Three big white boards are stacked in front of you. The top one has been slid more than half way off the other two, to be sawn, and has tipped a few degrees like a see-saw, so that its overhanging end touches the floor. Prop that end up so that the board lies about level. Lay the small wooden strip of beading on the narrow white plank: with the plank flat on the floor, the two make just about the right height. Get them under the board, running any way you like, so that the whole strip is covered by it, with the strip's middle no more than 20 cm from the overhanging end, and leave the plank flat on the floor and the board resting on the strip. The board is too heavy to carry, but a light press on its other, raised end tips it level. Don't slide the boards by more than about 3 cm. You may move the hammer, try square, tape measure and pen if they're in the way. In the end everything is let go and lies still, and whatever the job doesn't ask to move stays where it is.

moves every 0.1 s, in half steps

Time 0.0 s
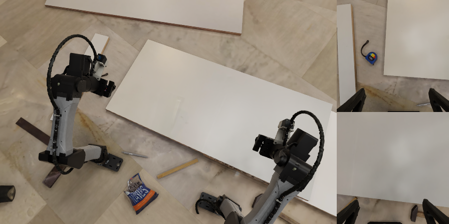C571 R602699286516588545594501465093 L438698349518587546592501462093

L519510489500504500500
L536518476498508501500
L570536451497516503500
L587542434499518503500
L597550422499518503500
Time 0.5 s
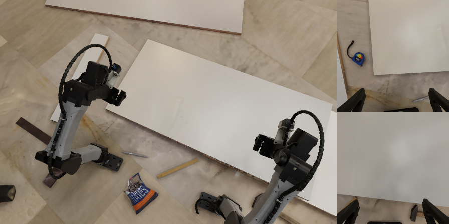C571 R602699286516588545594501465093 L452705340523589539586501448093

L597552422499516503500
L598554424499512504500
L596558425499512504500
L593560423501510502500
L589560423501508502500
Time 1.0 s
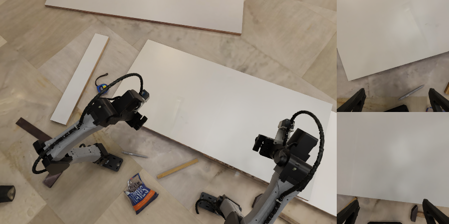C571 R602699286516588545594501465093 L474719320527592530572502430093

L590560420503510501493
L591562418501510502493
L588568415501510502484
L587568413499512503487
L586568409500512500481
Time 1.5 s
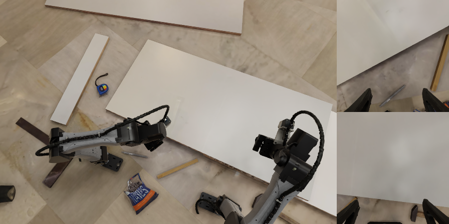C571 R602699286516588545594501465093 L493733298528593522558502418072

L585568405500514500487
L581570400500516500481
L578570399498516501487
L571568402498516501492
L568562405498516501500
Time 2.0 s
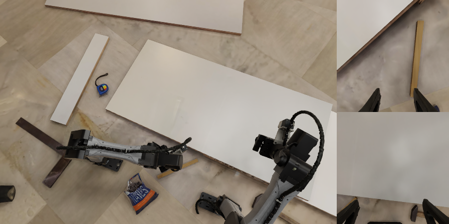C571 R602699286516588545594501465093 L508749276527595515543502410049

L557540424499512496500
L551524441498508494500
L533504469498502494500
L520496486
L509494497
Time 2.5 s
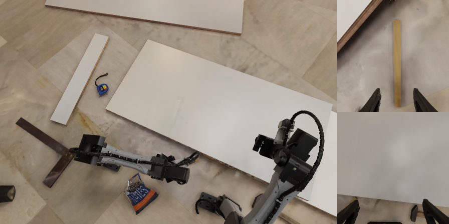C571 R602699286516588545594501465093 L515754267530595513537501407049

L504496499
hold
hold
L501520497
L501544497
L501580496
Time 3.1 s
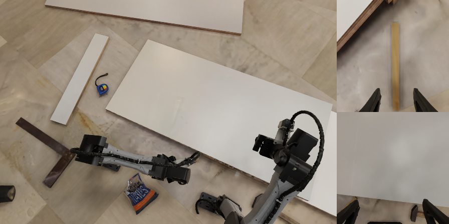C571 R602699286516588545594501465093 L516754267531594512538500408049

L494608496
L494600496
L501576496
L509548497500498494500
L508538497500498494500
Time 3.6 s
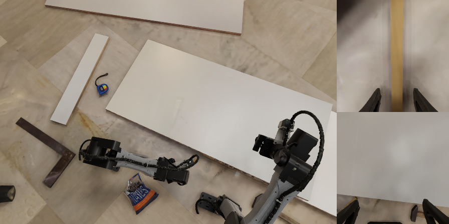C571 R602699286516588545594501465093 L515771266528595513538501408049

L499528498501500497460
L494522500503500501460
L492514501503500501471
L489514504503500503485
L489514504503500503485
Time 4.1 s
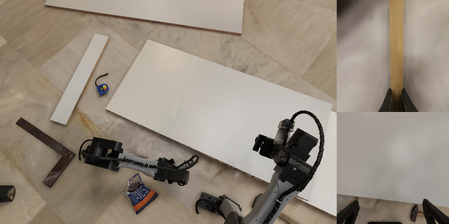C571 R602699286516588545594501465093 L517773266531594512538499408015

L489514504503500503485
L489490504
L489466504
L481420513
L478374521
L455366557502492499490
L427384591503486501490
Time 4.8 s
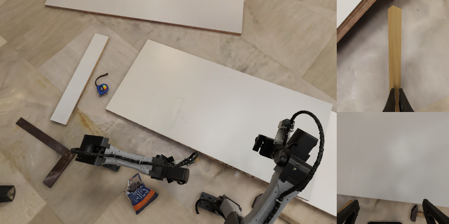C571 R602699286516588545594501465093 L516756269534593512540497409004

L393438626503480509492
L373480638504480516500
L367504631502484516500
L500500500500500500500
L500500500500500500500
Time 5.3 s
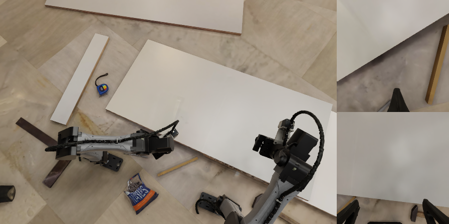C571 R602699286516588545594501465093 L501749289530594518553499415000

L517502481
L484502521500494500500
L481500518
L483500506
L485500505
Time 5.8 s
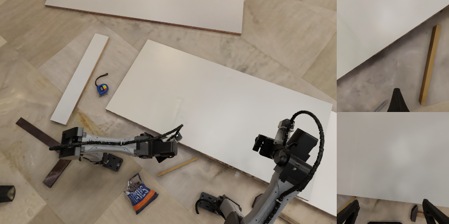C571 R602699286516588545594501465093 L503750288531594517553498415000

L485500505
L497512486501504502540
L509524467501508504540
L530546431502514506530
L550568403503520508506
L556582409504518505500
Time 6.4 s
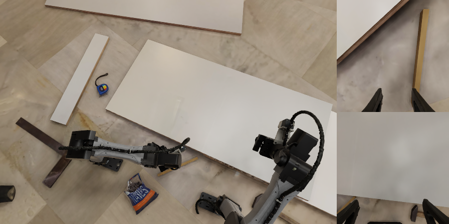C571 R602699286516588545594501465093 L506756278527595514545500411044

L560582425504514499500
L544570463504504494500
L532558488504500492500
L518542504505496490500
L505540509504498494500
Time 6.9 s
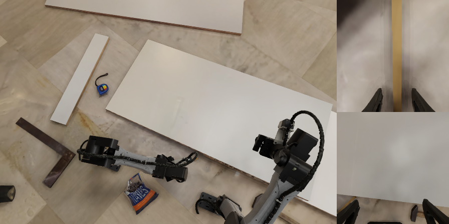C571 R602699286516588545594501465093 L514771268529595511539499408044

L497532510506498498460
L495520510506498500460
L495512510506498500478
L491512512505498502490
L489512510506498504490
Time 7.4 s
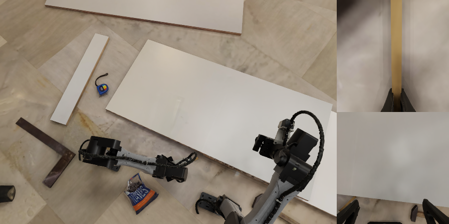C571 R602699286516588545594501465093 L515773268530595511539499408011

L489512510506498504490
L489512510506498504490
L489512510506498504490
L489512510506498504490
L489512510506498504490
L489512510506498504490
L489510510506498504490
L491510510505500502490
L490510508505500502490
L490510508505500502490
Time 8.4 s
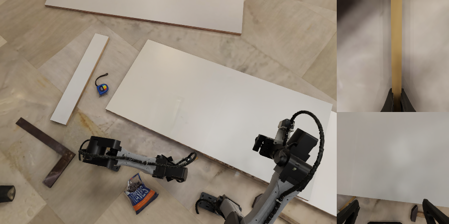C571 R602699286516588545594501465093 L515773268530595512540499408011

L490510508506500504490
L490510508506500504490
L490510508506500504490
L490510508506500504490
L490510508
L490510508
L490486508
L490462508
L487416516
L487372517
L467356548498496494490
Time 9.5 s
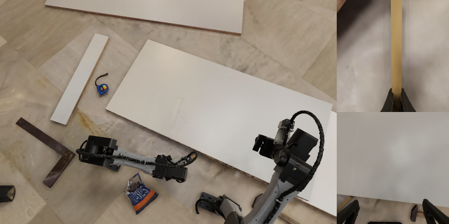C571 R602699286516588545594501465093 L512766270526595516541504409012

L444362580497488492490
L413406612497482497490
L393448620497482503490
L385474616496486508490
L391476610495490504490
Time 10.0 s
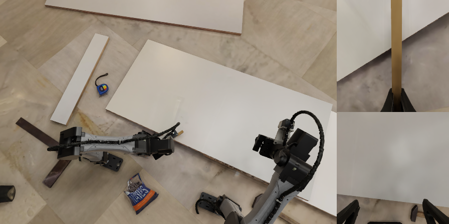C571 R602699286516588545594501465093 L495752296524595522557505418012

L402470606495494498490
L405470603494496494490
L406474598494498494490
L407478596495500493490
L408482591495504493490
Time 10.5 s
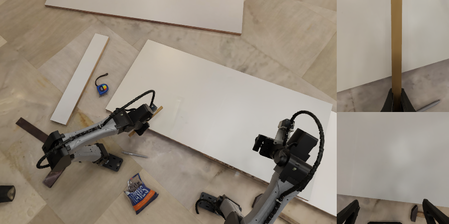C571 R602699286516588545594501465093 L473750322518595525571505429012

L412482592497506491490
L415482593498506490490
L419482593500504487490
L424482600502502487490
L428474611507500485490
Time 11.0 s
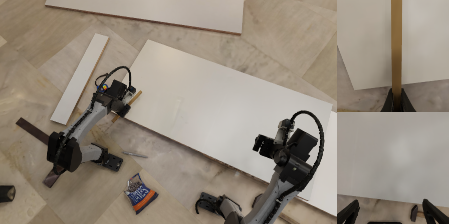C571 R602699286516588545594501465093 L448752342512597522580504440012

L429470620511500483490
L426468623513500484490
L423470626516498486490
L421472627516496486490
L418474626516496486490
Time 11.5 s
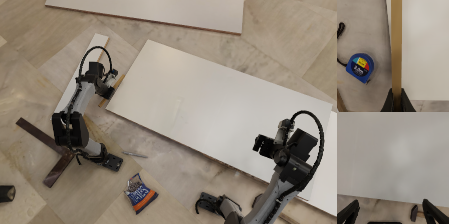C571 R602699286516588545594501465093 L427754365510597523587502451012

L414474627517494488490
L412474626515494488490
L412472626515492488490
L411474624515492488490
L409476618513490489490
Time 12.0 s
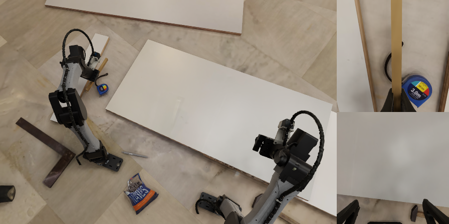C571 R602699286516588545594501465093 L404756390507596528593504462012

L414478608510490488490
L419478600509490488490
L442478574507494489490
L462478554506498487490
L492476524504502488490
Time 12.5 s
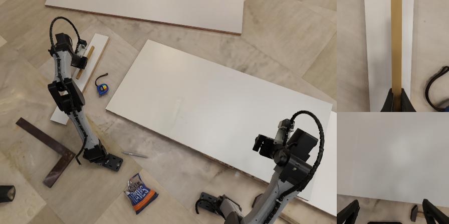C571 R602699286516588545594501465093 L387757408504595531596505471012

L506474511504504488490
L515472501504504488490
L513470506507504489490
L512470510509504490490
L510472511511504490490
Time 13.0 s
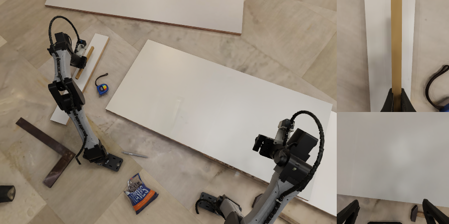C571 R602699286516588545594501465093 L387757407505596528596504471012

L511474513511504490490
L511474513511504490490
L511474513511506490490
L511474513511504490490
L511474513511504490490
L510474511511504490490
L510474511511504490490
L514494514512506487490
L517514517513506483490
L517522517513506483490
L514518520513506484490
L508512523514506486490
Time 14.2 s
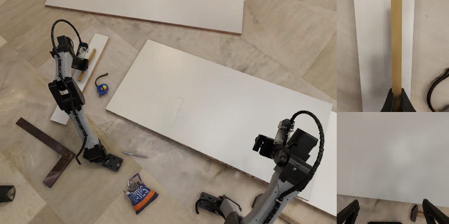C571 R602699286516588545594501465093 L388763407508596528596501471012

L508510521514506486490
L509502518512506487531
L508492516513504489531
L510484516511506490523
L509482514511506490500
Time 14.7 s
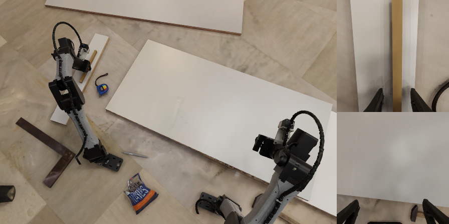C571 R602699286516588545594501465093 L388767408508595530596501471041

L511480513511506490500
L511480513511506490500
L510460511510506488500
L512440509509506488500
L519410499509500488500
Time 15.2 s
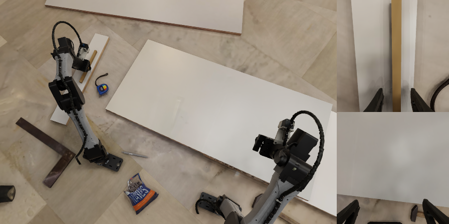C571 R602699286516588545594501465093 L388765408509595530596500471041

L526386490509494490500
L555404452503468490521
L578408423500444494521
L599418402499426496527
L602430412504416501518
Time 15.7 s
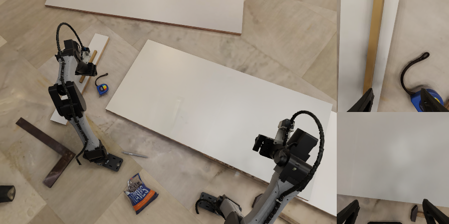C571 R602699286516588545594501465093 L399757392502598521600498496074

L586448422504414501516
L571460425504412501507
L548462446506426500500
L536464457506438500500
L520462478510458498500
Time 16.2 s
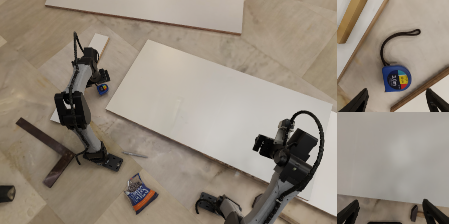C571 R602699286516588545594501465093 L412756378490598515593504537085

L509464488509474497500
L505466496509486497500
L504466499509494497500
L506466500509498495500
L506466500509498495500
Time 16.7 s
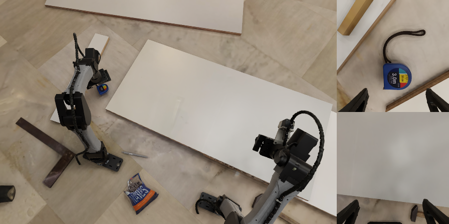C571 R602699286516588545594501465093 L412756377488598515589504545085

L506466500509500495500
L508466499509500495500
L508466499509500495500
L508466499509500495500
L508466499509500495500
L508466499509500495500
L508466499509500495500
L506470500507500495500
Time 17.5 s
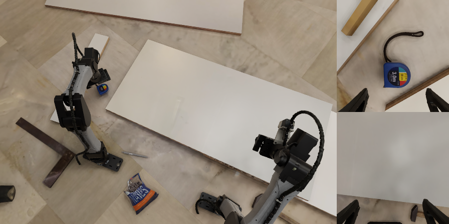C571 R602699286516588545594501465093 L412753377488598517589503545085

L506480500505502496500
L506494500
L507498502
L507498502
L507500502
L507498502
L507498502
L507498502
L507498502
L507500502
L505498502
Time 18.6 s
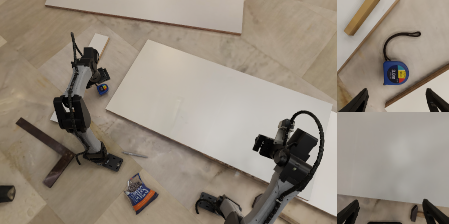C571 R602699286516588545594501465093 L413752377489598519589502545085

L504498501
L503498501
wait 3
L503520501
L502542499499502498500
L502574495497502497500
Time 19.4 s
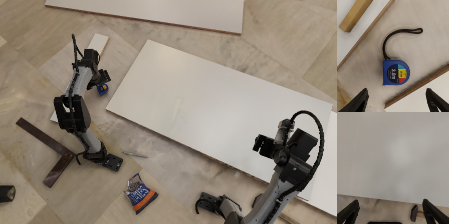C571 R602699286516588545594501465093 L413755376490598517589502545085

L502592499
L503588508499502498500
L503578514
L501564519
L498556513
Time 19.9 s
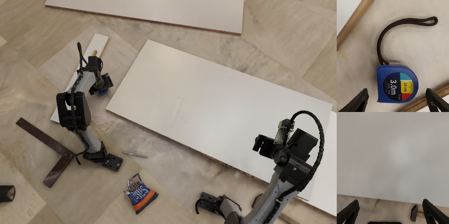C571 R602699286516588545594501465093 L414766374491598516589501545085

L500544511499502498460
L500534506499502498460
L499528504497502499467
L501526504497502499474
L501526504497502499474
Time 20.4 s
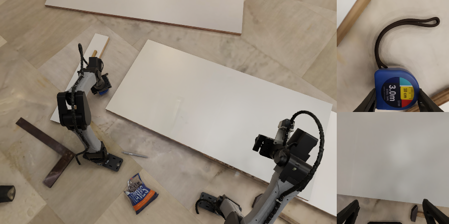C571 R602699286516588545594501465093 L414768375491598517589500545059

L501526504497504499474
L501504504
L501482504
L486442503497500499490
L470404507
L421408510503490501490
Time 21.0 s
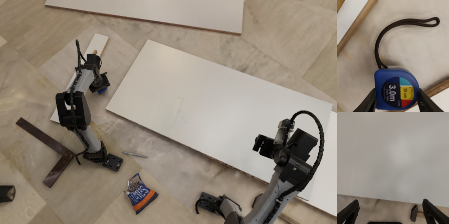C571 R602699286516588545594501465093 L412761376492598516589500545059

L376432505503480501490
L349470493498476501490
L343494489494476500490
L350510497494480500490
L355518506495482498490
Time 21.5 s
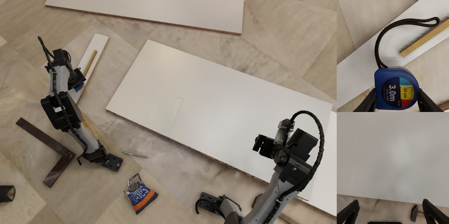C571 R602699286516588545594501465093 L385753375488598516579500561059

L353518507495482498490
L352514507497480499490
L348514504497480499490
L351518501497480499490
L381552501497484497490
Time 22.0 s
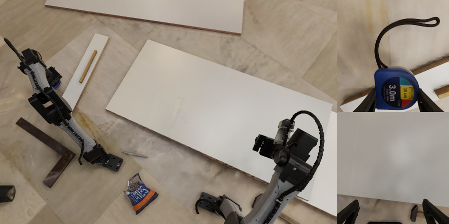C571 R602699286516588545594501465093 L350754377484598515566500575059

L414584497494490496490
L459598498494498494490
L481592507
R520510508502504499495 L490570514
R540520517503508497495 L490558512
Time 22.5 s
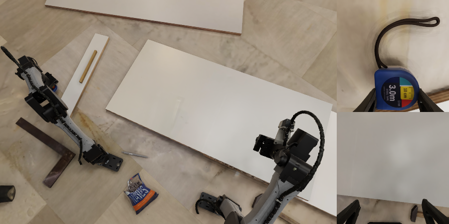C571 R603700286517588545593501464090 L343766375486598511563500577059

R577538531507516495488 L490546512503502501535
R604552547508520493491 L491540510501502502535
R628560560512524491485 L495536508500502500526
R640560568515524488489 L497534503
R648554572518526485485 L498510501
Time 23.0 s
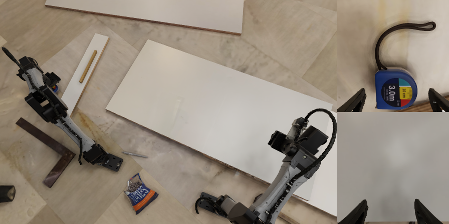C571 R623712293524587544587500451067 L342767376485598513563499577092

R649552571519528482490 L500486500
R651550570519530482485 L517468524498492501500
R652552568517532483489 L531454550501480504500
R654552567517532483487 L560476589503464509500
R657546568519532482492 L581506611503450514500
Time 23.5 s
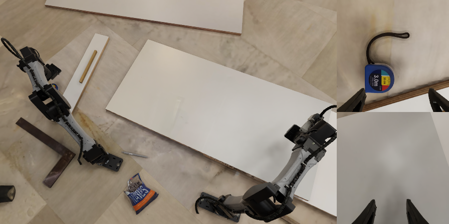C571 R650729305536583542577499436044 L348757386480596517557498582092

R657532568522534479500 L581542605500442513500
R656528567524534478500 L568564586497438510500
R636528559520528480500 L534572547493448505500
R620530550515520484500 L508570521492458501500
R593526539510514488500 L489570493489470498500
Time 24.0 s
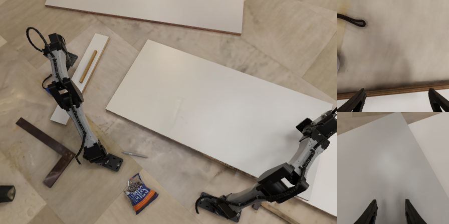C571 R674742315548578541566499425042 L363763404474596514537497593092

R575522530509508490500 L489574487487480494500
R547508519508506493500 L490562484488488496500
R530496512506504494500 L490548489490492497500
R521488510506504494500 L488534491494494500500
R519486510506502494500 L487530494494494500500
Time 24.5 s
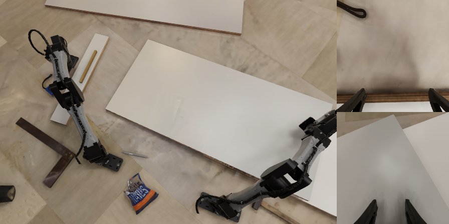C571 R680745317550576542565499424042 L363768403475596510532499595093

R516488509504502494500 L487532494494494500500
R516490509505502496500 L486532492494496500500
R515490507505502496500 L488534490494496500500
R514490508505502496500 L488536490494496500500
R514492508505502496500 L490536489494496500500
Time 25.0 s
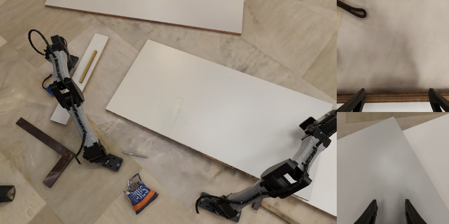C571 R680745317550576542565499424042 L363768403475597509532499595093

R514492508505504496500 L488532490494496500500
R514492508503504497500 L486528492494496500500
R513492506 L487524494496496501500
R513492506 L485524495
R513496506 L487526494496496501500
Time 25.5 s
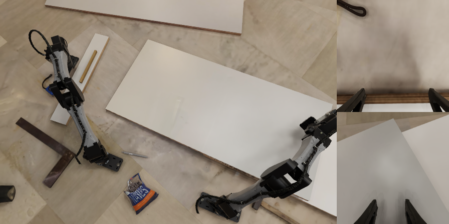C571 R681744317551575542565500424042 L363769403476597509532499595093

R513496506 L486526492494496500500
R512496504 L486524492494496500500
R512496504 L487524494
R510498505 L488530491494496500500
R510498505 L488536490494496500500
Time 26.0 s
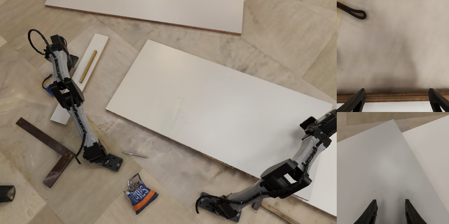C571 R681744318551575542565500424042 L363767404475596510532498595093

R512498504 L488536490494496500500
R512498504 L490536489494496500500
R512498504 L488530491494496500500
R510498505 L486526492494496500500
R510498505 L487524494496496501500
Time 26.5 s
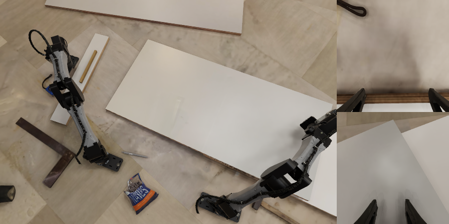C571 R681744318551575542564500423042 L363768403476597509532499595093

R510498505 L485526495
R510500505 L486530492494496500500
R510500503 L488528491494496500500
R508500504 L487526494496496501500
R508500504 L487530494496496501500
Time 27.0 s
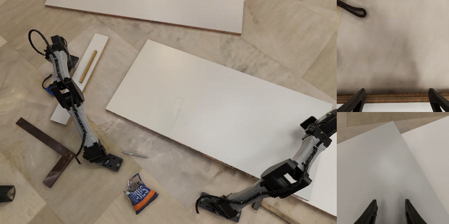C571 R681743318551575543564500423042 L363768403476597509532499595093

R508500504 L486530492494496500500
R509500501 L486526492494496500500
R507500502 L487524494
R505502502 L486528492496496501500
R505502502 L488534490494496500500
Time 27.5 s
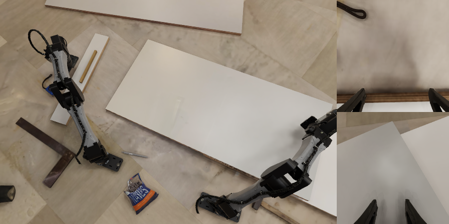C571 R681743318551575542564500423042 L363768403475596509532499595093

R505502502 L488534490494496500500
R505502502 L487524494496496501500
R505502502 L487524494
R507502502 L487524494496496501500
R505500502 L486524492496496501500
R505498502 L486524492494496500500
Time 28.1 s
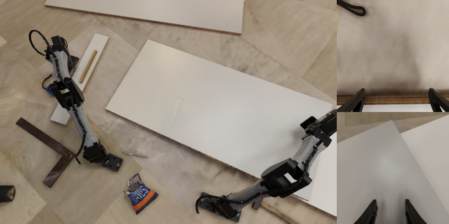C571 R682744318551575542564500423042 L363769403476597509532499595093

R503494501 L488524491494496500500
R503494501 L487522494
R503496503 L488528491494496500500
R503496501 L488530491494496500500
R503496501 L486530492494496500500
R503496501 L486530492494496500500
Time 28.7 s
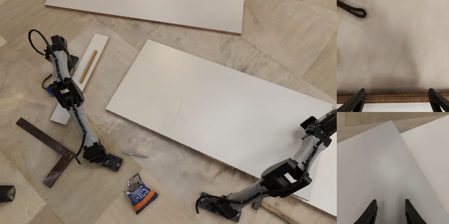C571 R682744318551575542564500423042 L363768403475596509532499595093

R503496501 L488534491494496500500
R503496501 L488542491494496500500
R503496501 L496544489492496496500
R503496501 L502546487490496491500
R503496501 L512540485491498488500
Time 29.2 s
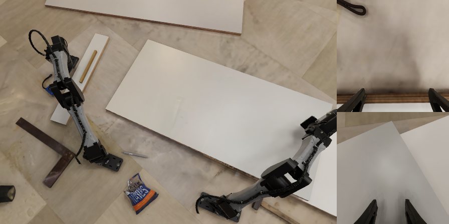C571 R682744318552575542564500423042 L364769403477597509532499595093

L520540486491498486500
L534538481489500483500
L545534477486502480500
L562532471484504474500
L578524467483508470500
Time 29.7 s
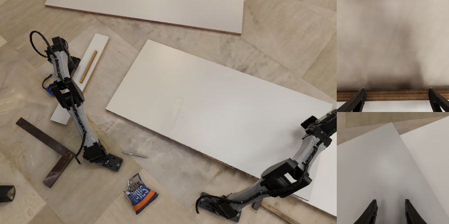C571 R682744318552574542564500423042 L367771402483598507531498595093

L602522459481512466500
L621520454480514469500
L632514452482516473500
L630510459487518477500
L619508463491514482500
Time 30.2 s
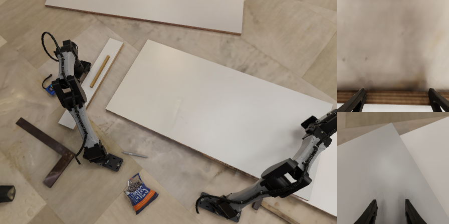C571 R682743318552574542564500423042 L385772394496600500539502592093

L607506465495512487500
L587504470499506492500
L576504474500502494500
L550504486
L530506493
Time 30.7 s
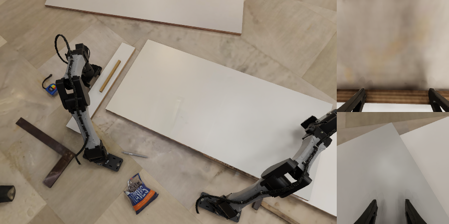C571 R682744318552574542563500423042 L399772389499600499544501590093

L516506496
L511506496
L511504494
L512504493
L511504494
L511504494
L511504494
L512504493
L512504493
L511504494
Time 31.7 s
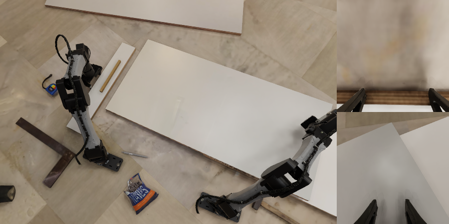C571 R682744318552574542563500423042 L399772389499600500543501590093

L511504494
R500512500 L511504494
R500526500 L511504494
R500536500 L511504494
R497550497 L511504494
R496566495 L511504494
R496572495 L511504494
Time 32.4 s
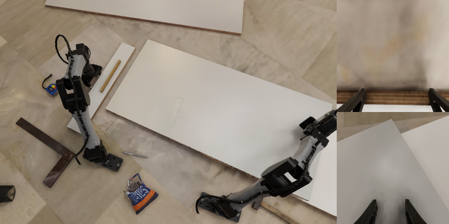C571 R683748319553573543563500423042 L400772389499600500542501591093

R495582491496500506500 L508504493
R491590486495500508500 L508504493
R479606478487498516500 L504504494
R468622469481498524500 L502502495
R456632461475498530500 L502502495
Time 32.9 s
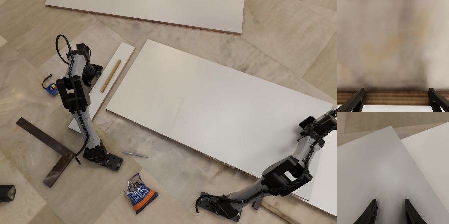C571 R686749321557568546564499423042 L400772389500600499542500591093

R449642455473500536500 L502502495
R443652448469500539500 L502502495
R437662444466500542500 L502502495
R432666442465500545500 L502502495
R429672439464500547500 L502502495
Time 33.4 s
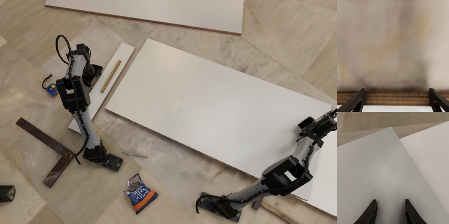C571 R686751321557568546563499423042 L401773389501600499542501591093

R423676434461498550500 L501502496
R417680430460498553500
R412682428458498554500
R406686424457500556500
R403688420455500557500 L510500488497502497500
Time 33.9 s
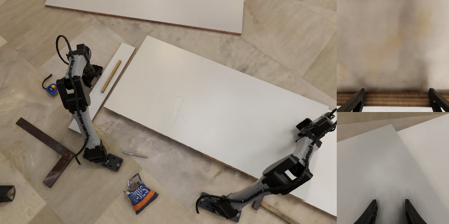C571 R686756320556570544563499422042 L401773389501600499542501591093

R400688417454500559500 L522500477495502493500
R392692414452498560500 L540500470493502488500
R386702410449498563500 L555498469492502484500
R386700410449496563500 L562496471491502482500
R386700410449496563500 L566496470492500479500
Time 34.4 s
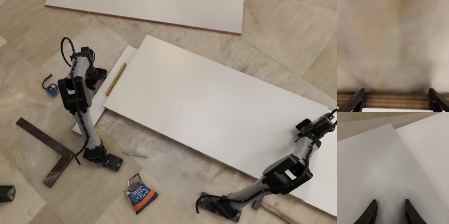C571 R685757320555571544563500422042 L408774384507600494544502590093

R386700410449496563500 L567494469492498477500
R386700410449498563500 L567494469492496477500
R386700410449498563500 L566492472492496479500
R386698410449496563500 L564492472493496481500
R386700410449496563500 L559492476494496483500
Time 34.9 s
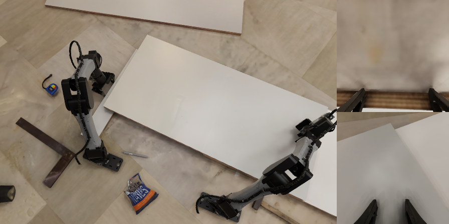C571 R685757320555571544563500422042 L422774376520597487545502589093

R386700410449496563500 L554492480495496487500
R398678418455498557500 L535492490498494490500
R408656427459498551500 L518490498500494494500
R426622442468496539500 L489488510501494497500
R444588457475496530500 L468484522
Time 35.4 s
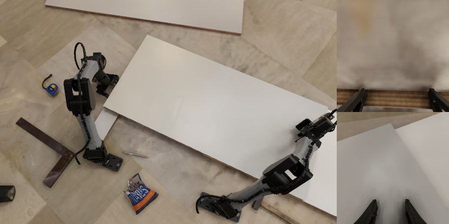C571 R685757320555571544563500422042 L428773374525596485544503590093

R453568464479496525500 L451472529505496502500
R464548471483498519500 L440464535506496504500
R470532477488498515500 L436452530507498512500
R477516483491496510500 L440438522507498519500
R477502483491496510500 L446430515507500525500
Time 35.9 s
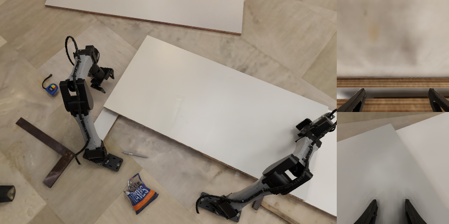C571 R685756320555570544563500422042 L422763379524597489543500590093

R479488484493498509500 L443418514508500529500
R474464482493498509500 L446416515510500528500
R472440481495498508500 L449420517512500528500
R468398476496498506500 L457446509508498523500
R465358474 L463468505504498518500
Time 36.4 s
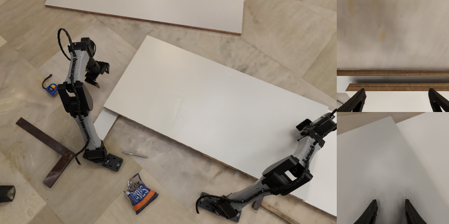C571 R683755318551575541563500422042 L418752380514599493544500590093

R470346477 L468484505505498513500
R470360477 L470486511507498512500
R472414481 L469486515509498512500
R474462482 L471486515509498512500
R477486483496498506500 L471486515508498510500
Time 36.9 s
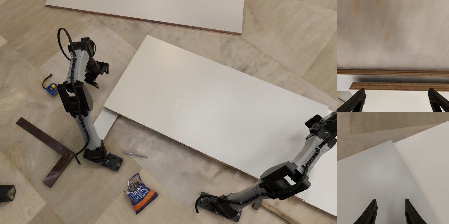C571 R681735316553573542563500422042 L418752379513599491544503590093

R483486487 L471486515508498510500
R486482490 L472486517508498510500
R486480492 L472486517508498510500
R488478491 L473486518510498511500
R488478491 L473488518510498511500
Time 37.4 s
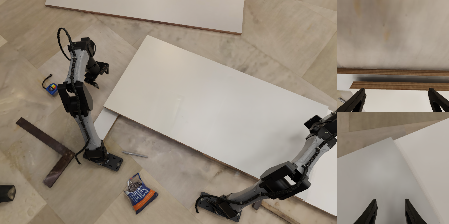C571 R681736316552575542563500422042 L418751379513599490544503590093

R488478491 L473488518509498512500
R488478491 L470488517510498509500
R488478491 L470488517510496509500
R488478491 L473488518510498509500
R488478491 L475488518510498509500
R488478491 L475488518510498509500
R489478493 L473488518510498509500
R490478495 L473488518510498509500
R492484496 L475488518510498509500
R495494498 L475488518510498509500
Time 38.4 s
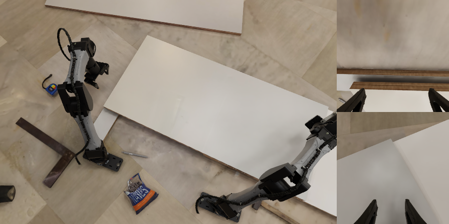C571 R680733315553574542563500422042 L418751379513599490544503590093

R495500498 L475488518510498509500
R495500498 L473488518510498509500
R495500498 L473488518510498509500
R496500499 L476488517510498509500
R496500499 L477488519510498509500
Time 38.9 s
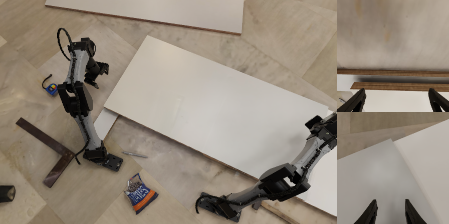C571 R680733315553574542563500422042 L417751379512599490544503590093

done
